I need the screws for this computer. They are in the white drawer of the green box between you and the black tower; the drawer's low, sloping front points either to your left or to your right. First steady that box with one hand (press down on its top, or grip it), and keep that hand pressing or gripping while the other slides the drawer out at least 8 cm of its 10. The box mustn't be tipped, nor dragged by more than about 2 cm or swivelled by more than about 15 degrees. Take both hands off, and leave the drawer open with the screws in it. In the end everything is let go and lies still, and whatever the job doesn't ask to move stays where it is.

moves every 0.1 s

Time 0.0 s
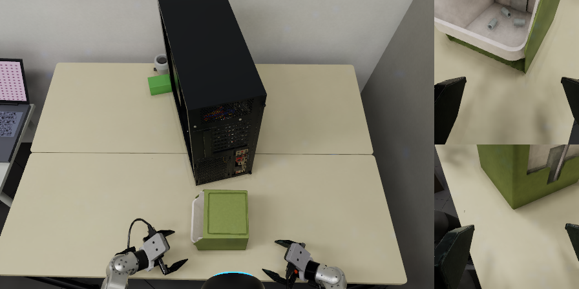C560 R540756311419543540546502589082e579728247 L479754317577548543548502412082e438731252

R499485501499501498460 L499498503499502502460
R498470502498501496460 L499496505498504503460
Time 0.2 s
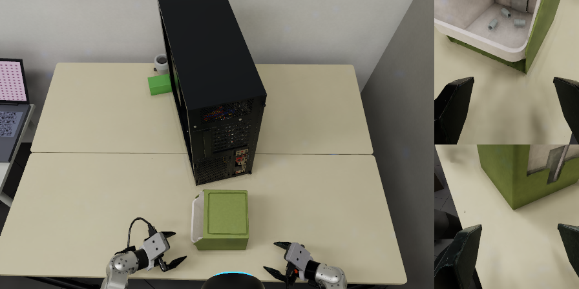C560 R540753311420545540546502589059e580727247 L479753318577549542546503411059e438731253

R497468501498501497460 L498497505498504504460
R494467504498502498460 L498497505497504503460
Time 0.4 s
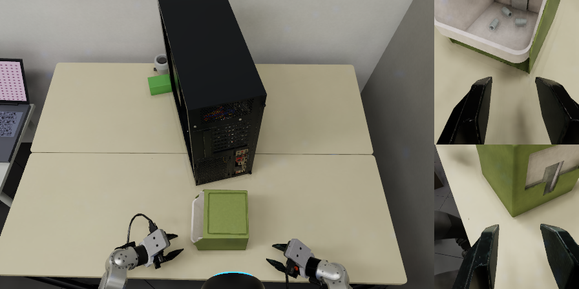C560 R540748312422547540546502589029e582724248 L479752319577551539544503410029e437730256

R491464508498502497464 L498495507497504504464
R492468507497502497480 L498495507497503503480
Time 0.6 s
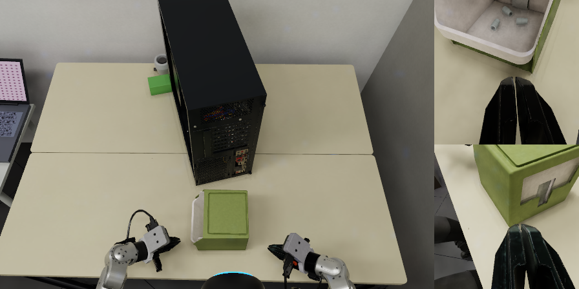C560 R538741314423549541547501588001e584722251 L479751320576553537541504409001e436729259

R488472508496502496500 L499495507497504503500
R485473512496503496500 L500494509497504503500
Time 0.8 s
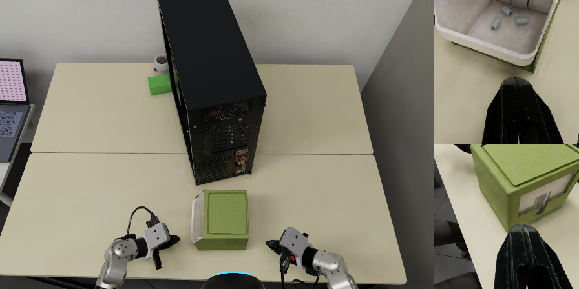C560 R536737315424550541548501588000e585720255 L479751321576555535540503408000e436728260

R486478510496502496500 L499494508498504503500
R483487511494502496500 L500496509497504503500
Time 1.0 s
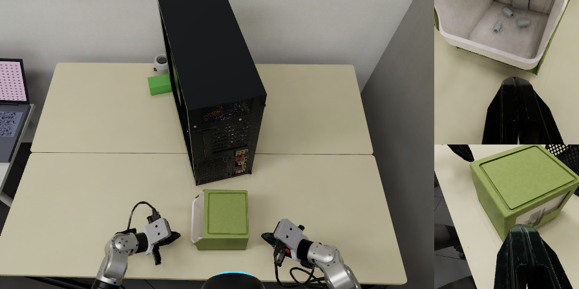C560 R532730319426553542549499587000e585717264 L479749323576557531536503407000e436727265

R479490516494503496500 L500495511497504504500
R481492515494503496500 L500495510497503504500
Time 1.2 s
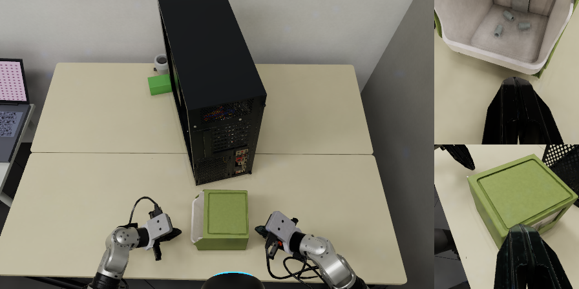C560 R529727321427554542549497587000e584716270 L480748325576558529534503406000e436726267

R481503516492503496500 L499498510497503505500
R478508520493503495500 L500497512497504505500
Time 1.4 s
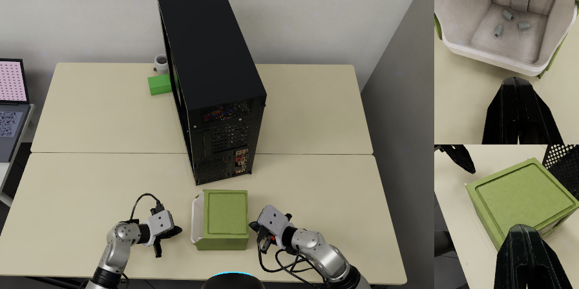C560 R525726324429556541550499587000e582715277 L480748326576560526531501405000e436725270

R480507519495503495500 L499497512498503505500
R482515518494503494500 L500499510498503505500
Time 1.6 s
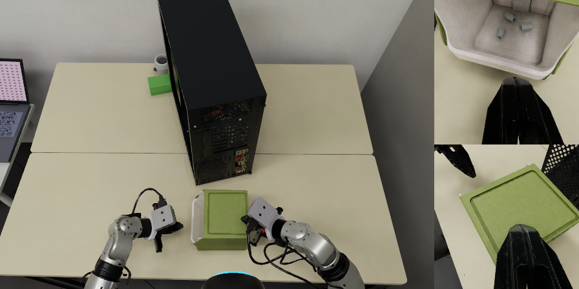C560 R519727328431560540550500586000e577715285 L481747328575563522528501404000e437723275

R483518518495503494500e485494520 L500499510498503505500
R483517519497503495500e486494518 L501498511498503504500
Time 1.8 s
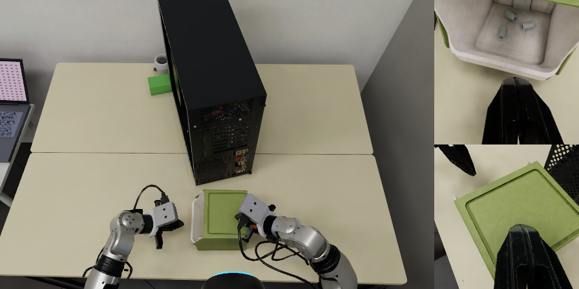C560 R516730330432563539550501586000e574715288 L481746330574565521526501403000e437723277

R491511514498503497500 L500499507498501503500
R495512507 L501499508499502503500
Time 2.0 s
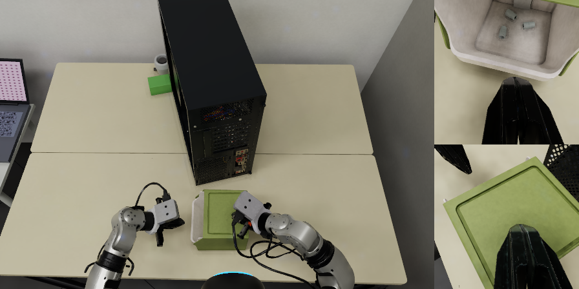C560 R514734332435566538552502585000e572714290 L481747331573566518524500403000e438722280

R500512505 L503498509499503504500
R500510505 L503497511500503504500
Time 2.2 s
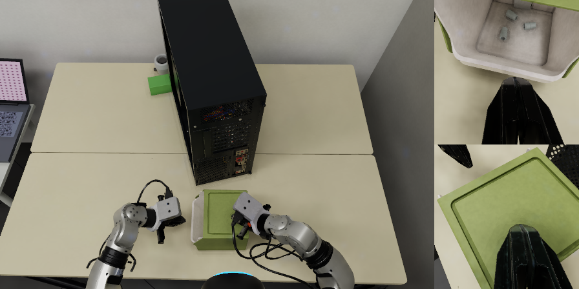C560 R514737332435566538553503585000e573715289 L482746332572568516522499402000e439721282

R500507504 L502499507499502503500
R499504504503500500500 L501499506499502503500e501490508
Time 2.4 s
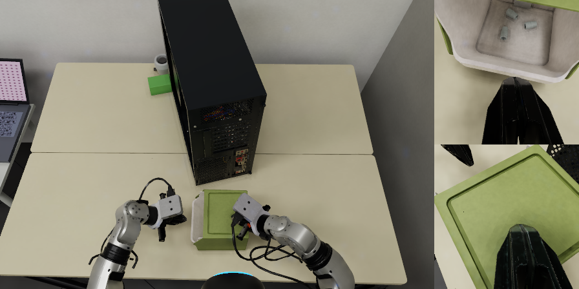C560 R514738333435566539553502585000e573716289 L483747333571569514521499402000e440721283

R500506504 L501497506500502503500e500489507
R501508503 L501496505
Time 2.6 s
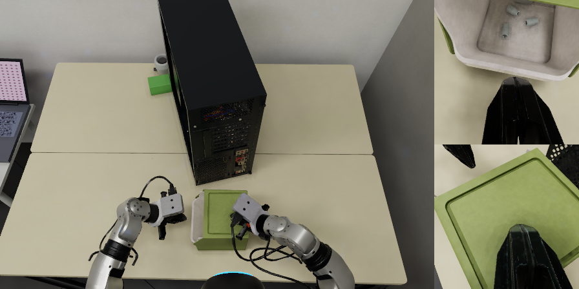C560 R513738334434563540552501585000e573716288 L483747334569572512519499402000e440718285

R503511501 L502497504500501500500
R504514500 L502496505500501501500
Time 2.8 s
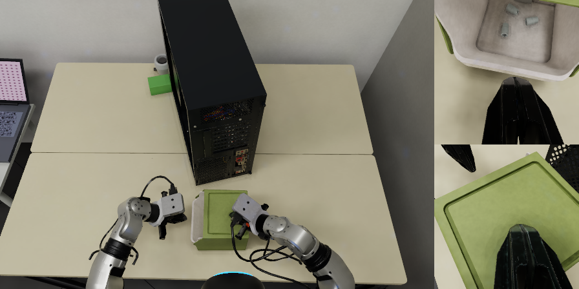C560 R513738334433562541552500585000e573717288 L483747334568572511518498402000e440718285

R504513499498501498500 L502495505
R505512499497502497500 L501496504
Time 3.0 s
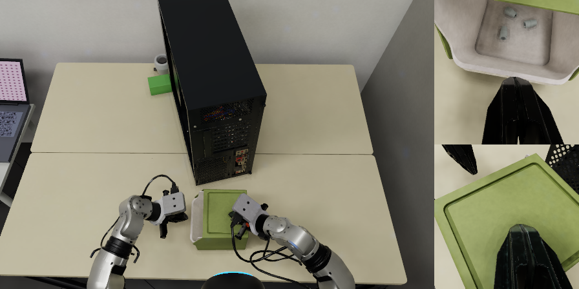C560 R513738334432560541552500586000e573717288 L484747334568572510517498402000e441718286

R506512498497502496500 L500496504
R506512498496501496500 L500495504
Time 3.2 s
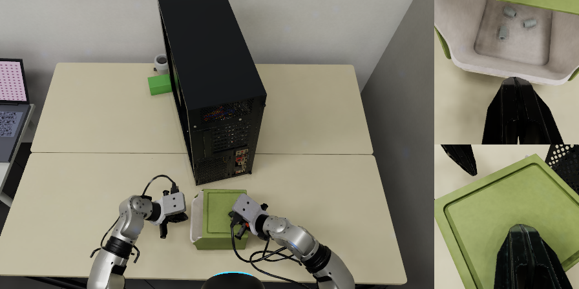C560 R512738334432560542552499585000e573717288 L484747334568572510517497402000e441718286

R506512497496501496500 L499495504
R506512498496501496500 L499495504
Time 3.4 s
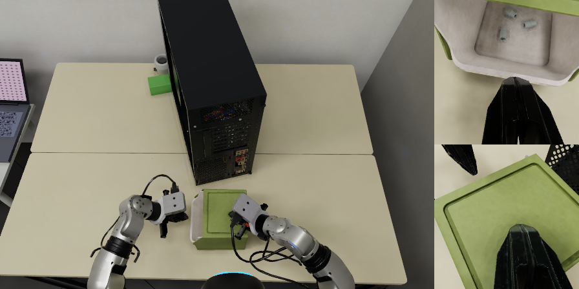C560 R512738334432560542552499585000e573717288 L484747335569572510517498402000e441718286

R506511498496501496500 L499496503
R506511498496502496500 L499497502
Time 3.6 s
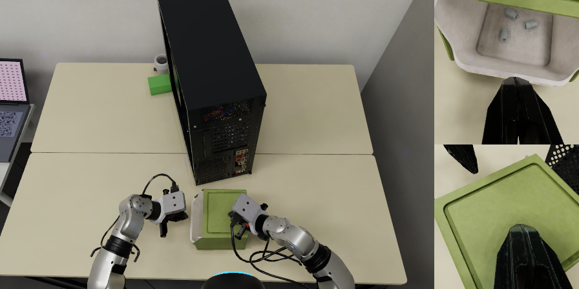C560 R512738334432560542552499586000e573717288 L484746335568572511517498402000e441717287

R506511497496501496500 L500498501
R506511497496501496500
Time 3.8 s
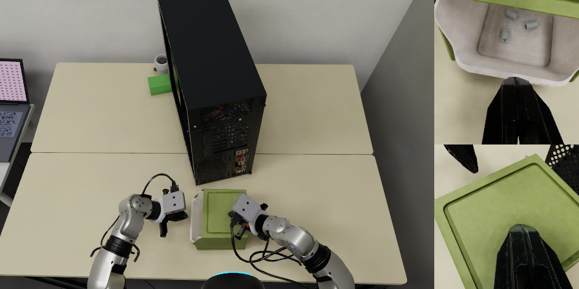C560 R512738334432560542552499586000e573717288 L484746335568572511518498402000e441717287

R506512497495501496500
R507512498496502496500
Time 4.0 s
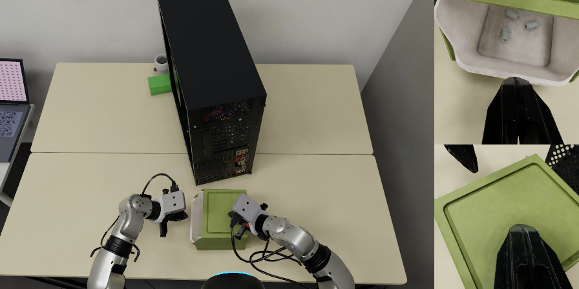C560 R512738335432560542552499586000e573717288 L484746335568572511518498402000e441717287

R506512498496502496500
R506511497496501496500
R506512497495501496500 L511506502
R506512497495501496500 L523513504500501500500
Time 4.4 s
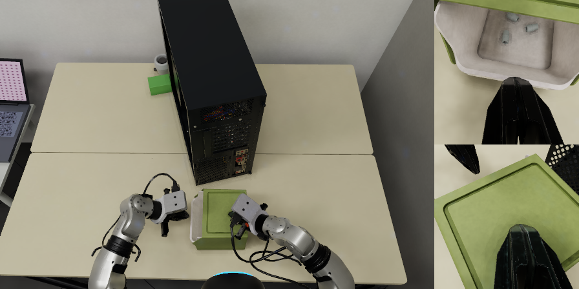C560 R512738335432560542552499586000e573717288 L484746335569572511518499402000e441718287

R507512497496501496500 L530519503
R506512497496501496500 L529521501
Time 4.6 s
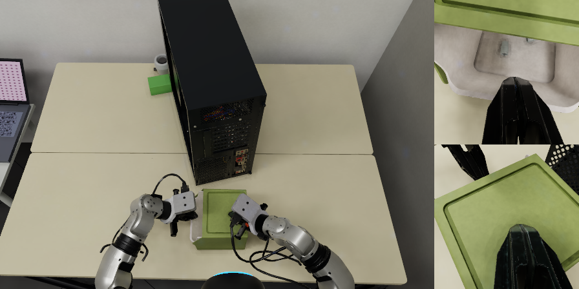C560 R512738335432560542552499586000e573717288 L490749336569571511516499401000e444720289

R506511497496501497500 L521521500
R507512498496502496500 L517521499
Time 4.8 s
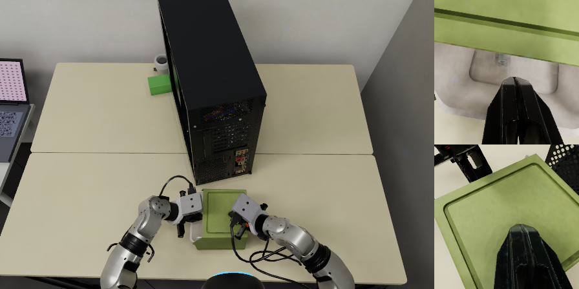C560 R512738335432560542552499586000e573717288 L495753336569572511517499401000e446722290

R507511498496502496500 L506519499
R507512498496502496500 L499517499
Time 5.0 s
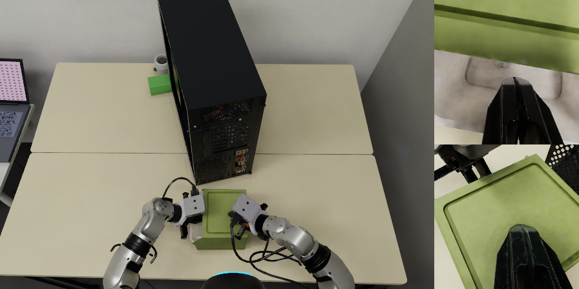C560 R512738335432560542552499586000e573717288 L496756336569572511517499401000e447723290

R506513497495501496500 L487511499
R506512497495501496500 L480507498
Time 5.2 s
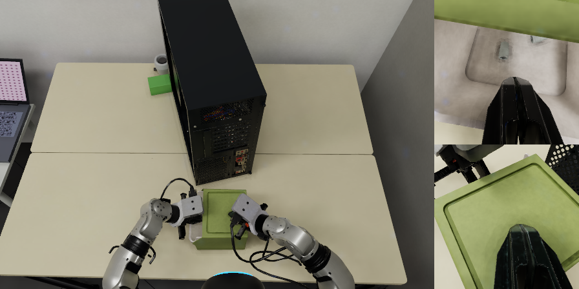C560 R512738335432560542552499586000e573717288 L494757337568572511517499401000e447723289

R507512497495501496500 L472504498
R506512497496501496500 L469503499
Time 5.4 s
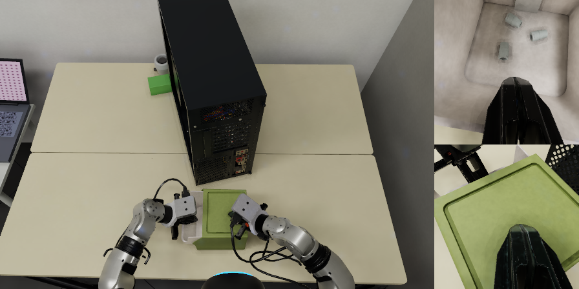C560 R512738335432560542552499586000e573717288 L488757336568573511517499401000e445723288

R506512497496501496500 L479502499
R506511497496501496500 L482502498
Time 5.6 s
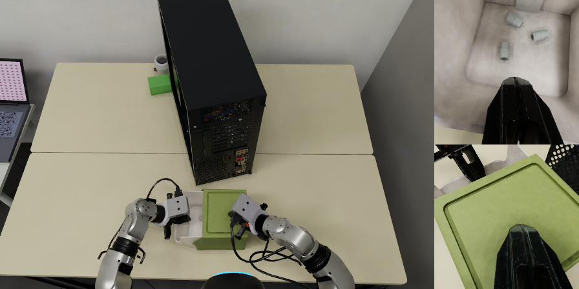C560 R512738335432560542552499586000e573717288 L484758337568573511517500401000e443722287

R507511498496502496500 L483502498
R507512498496502496500 L481502498
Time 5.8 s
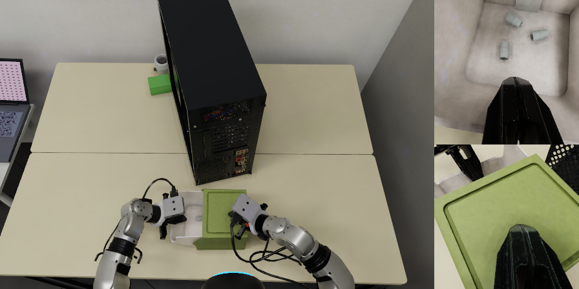C560 R512738335432560542552499586000e573717288 L481758337568573511517500401000e443722286

R507512497496502496500 L486502498
R506512497495501496500 L488502498
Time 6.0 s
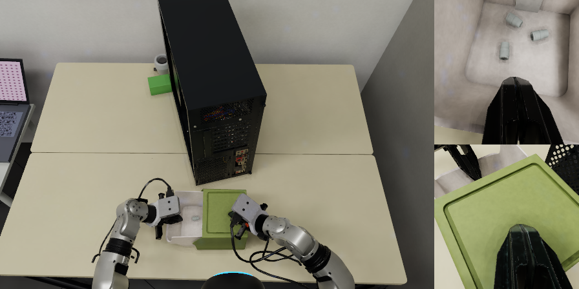C560 R512738335432560542552499586000e573717288 L478758337568573511517500401000e442721286

R506512497495501496500 L490502498
R507513497495501496500 L491502498
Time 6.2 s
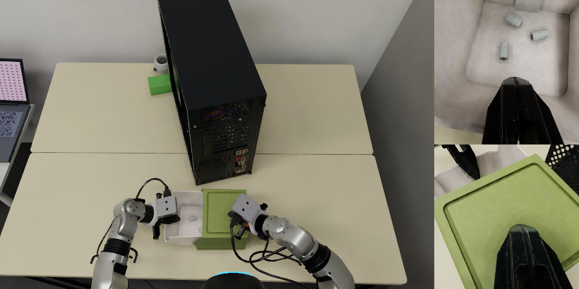C560 R512738335432560542552499586000e573717288 L477758337568573511517500401000e442721286

R506512497495501496500 L491502498e496493500
R506512497496501496500 L492502498e496493500
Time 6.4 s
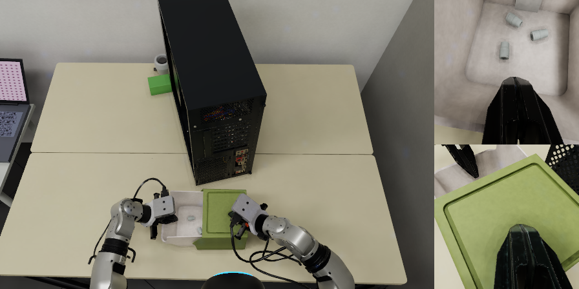C560 R512738335432560542552499586000e573717288 L475757337567573511517500401000e441720286

R506512497496501496500 L493503498
R506511497496502497500 L497503498
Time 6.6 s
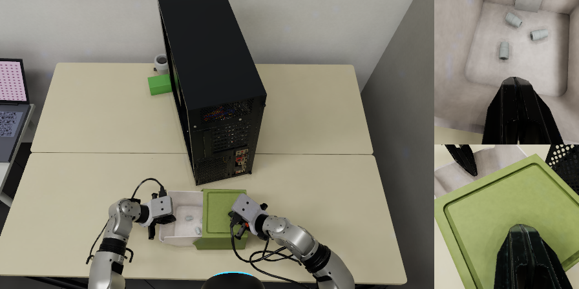C560 R512738335432560542552499586000e573717288 L474758337568573511517500401000e441719286

R507512498496502496500 L497502498
R507512497495502496500 L500502498
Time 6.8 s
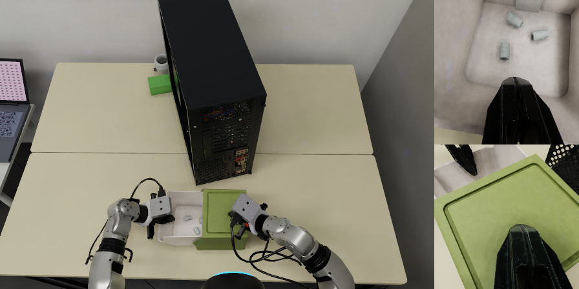C560 R512738335432560542552499586000e573717288 L473758337568573511517500401000e441719286

R507513497495501496500 L500501498
R507513497495501496500 L500502498
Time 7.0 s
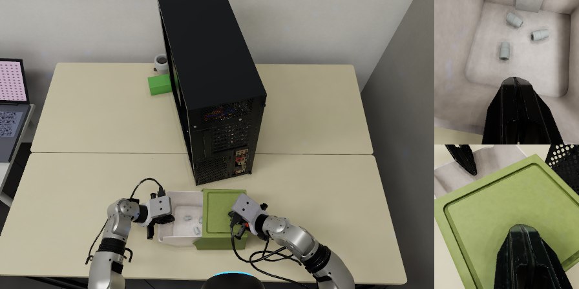C560 R512738335432560542552499586000e573717288 L473758337568573511517500401000e441719286

R506512497496501496500 L501501498
R506511497496501496500
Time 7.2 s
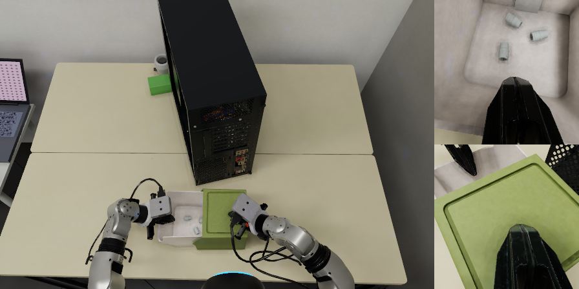C560 R512738335432560542552499586000e573717288 L473758337568572511517499401000e441719286

R507511497496501496500
R507512498496502496500
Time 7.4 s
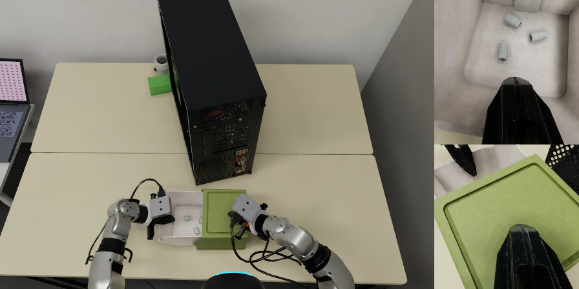C560 R512738335432560542552499586000e573717288 L473758336568572511517499401000e441719286

R507512498496502496500
R507510498496502496500 L498491500
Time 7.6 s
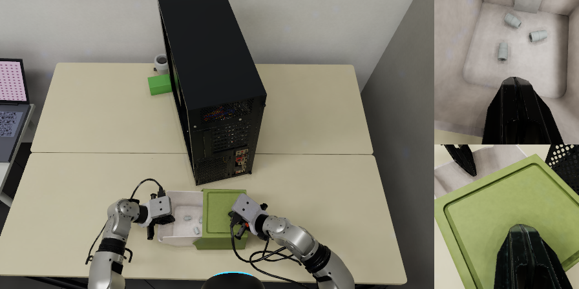C560 R512738335432560542552499586000e573717288 L473758336568572511517499401000e441719286

R507508497495501496500 L497482500
R507497497495501496500 L490473500500498500500
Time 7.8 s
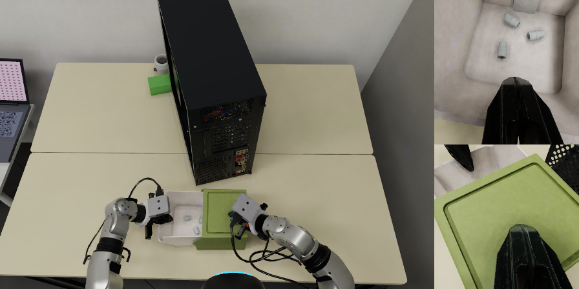C560 R513738334433561541552499586000e573717288 L472755336568573510517498402000e440717285

R506485497495501496500 L484469501501497499500
R510479495499501501540 L478473500501494499540
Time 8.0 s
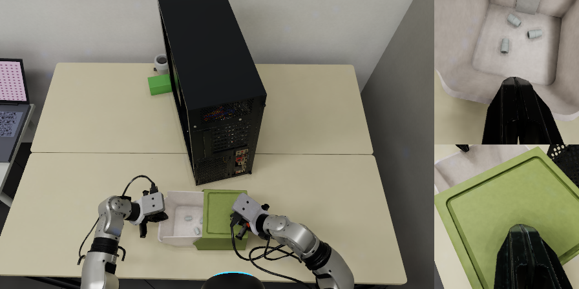C560 R514738333435565539552501586000e572716289 L469751336567573512519498402000e438715285

R511475496503500507540 L479479499501493498540
R510477496506499508540 L481484498501493498540
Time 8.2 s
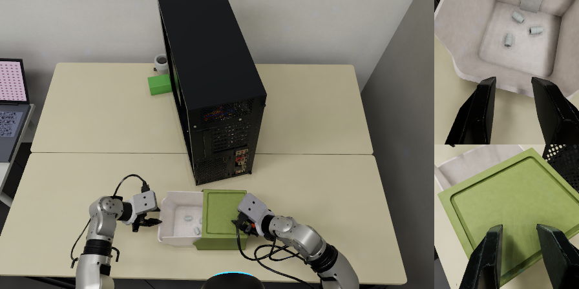C560 R517734332433563540553502585037e575715287 L464747335567573515525498403037e436712283

R503480499505498507540 L490489499501496499540e494488494
R504484498505499506538 L491492499501497499539e495488495
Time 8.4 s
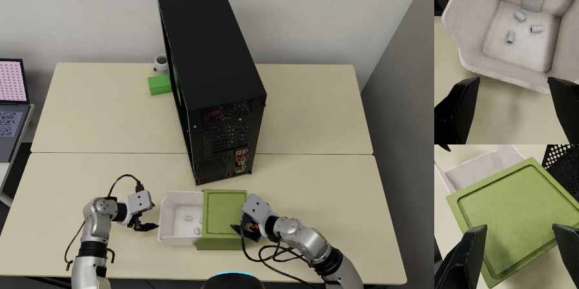C560 R517732331431560540551502586066e577714285 L462745335566573518527498404066e435711281

R507488498504499505523 L492496498500497499524
R509489497505500505508 L492498498500497499508
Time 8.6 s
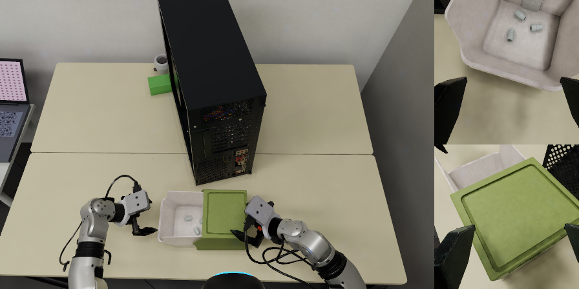C560 R519731330429558540551503586081e578715283 L460744335566572518529498404081e434709280

R507488499505500504500 L491497498501497500500
R507488500505500503500 L492497499501497500500
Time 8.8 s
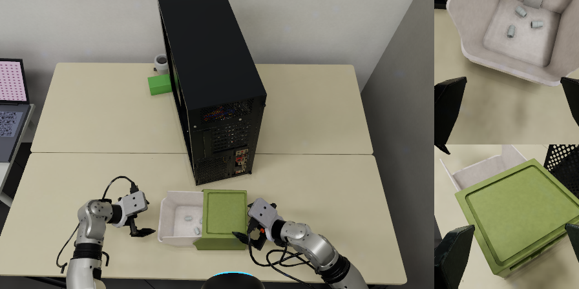C560 R520731329427555540550503586081e580715280 L459744334566573519530497405081e434709280

R508488501505500503500 L492496499
R509490501504500503500 L493495500502498499500
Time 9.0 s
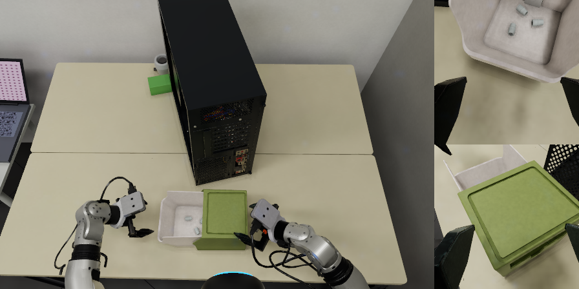C560 R521730328426554540550503587081e581714279 L457744334566573520531498405081e433708279

R508490502505500503500 L492496500501497499500
R505491503504501502500 L495496500
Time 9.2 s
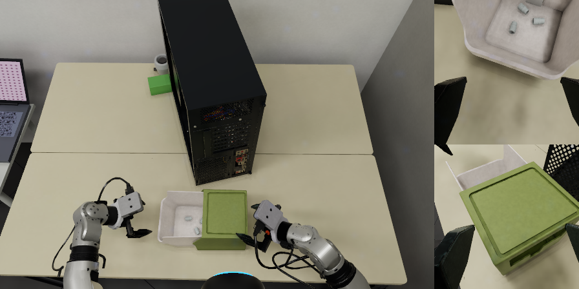C560 R522729327425552540549503587081e582714277 L456744333566572521533498406081e433708278

R503492504504501501500 L497497501e499494499
R502493504503501500500 L498498501
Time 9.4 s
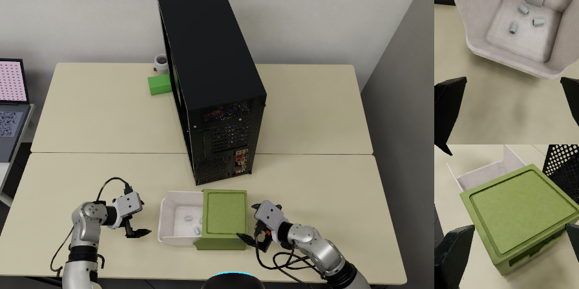C560 R522729327425551541549503587081e582714277 L456743333566572521533498406081e433707278

R502495504
R502495504
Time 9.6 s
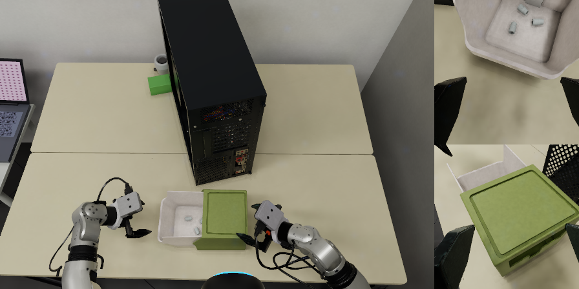C560 R522728328424551541549503587081e582714277 L456743333566572521533497406081e433707278

R502495504
R502496504
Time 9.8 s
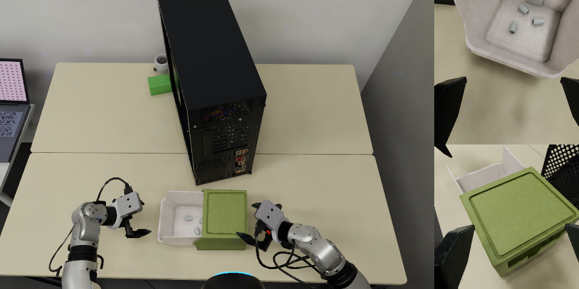C560 R522728328425551542549502587081e582714277 L456743333566572521533498406081e433707278

R502498502
R502499502
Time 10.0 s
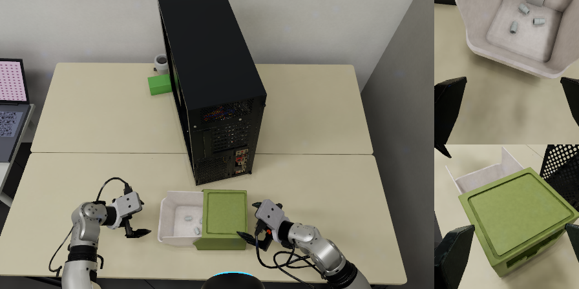C560 R522727328425551542550501587081e582714277 L456743333566572522533498406081e433707278

hold
hold
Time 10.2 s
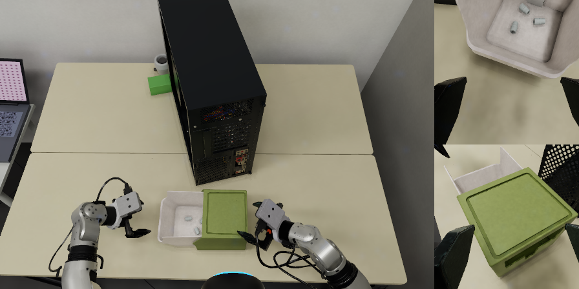C560 R523727329425551543550501587081e582714277 L456743333566572522533498406081e433707278

hold
hold
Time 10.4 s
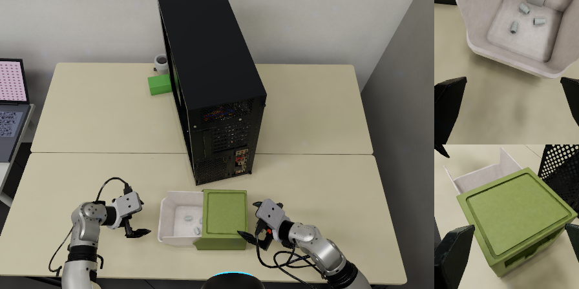C560 R523727329425551543550501587081e582714277 L456743333566572522533498406081e433707278

hold
hold
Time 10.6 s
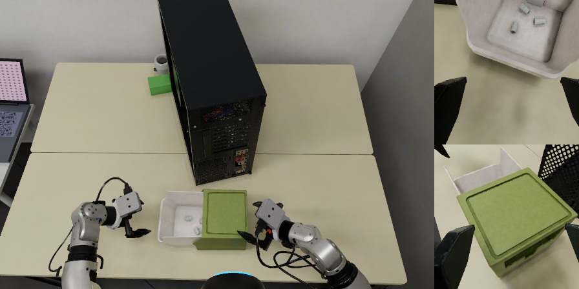C560 R523727329425551543550501587081e582714277 L456743333566572522534498406081e433707278

hold
hold
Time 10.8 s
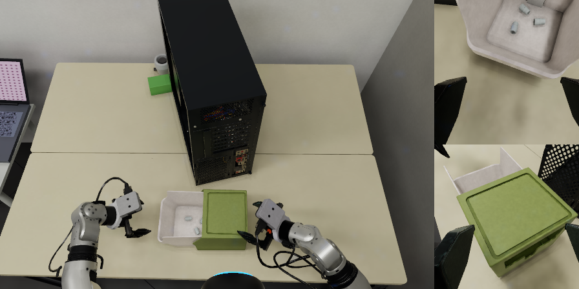C560 R523727329425551543550501587081e582714277 L456743333566572522534498406081e433706278

hold
hold
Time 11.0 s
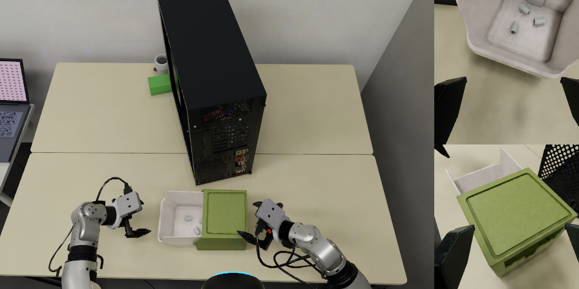C560 R523727329425551543550501587081e582714277 L456743334566572522534498406081e433706278

hold
hold
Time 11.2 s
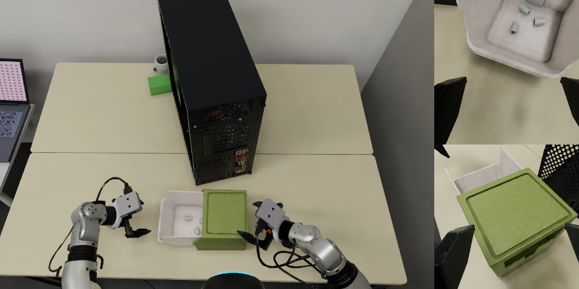C560 R523727329425551543550501587081e582714277 L456743334566572522534498406081e433706278

hold
hold
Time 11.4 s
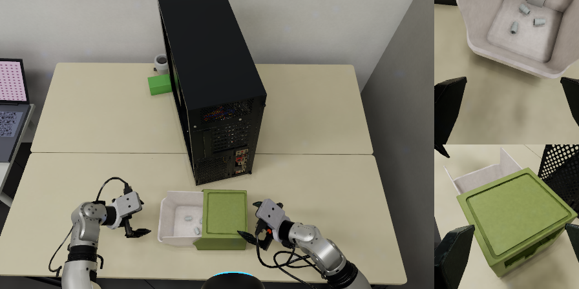C560 R523727329425551543550501587081e582714277 L456743334566572522534498406081e433706278

done
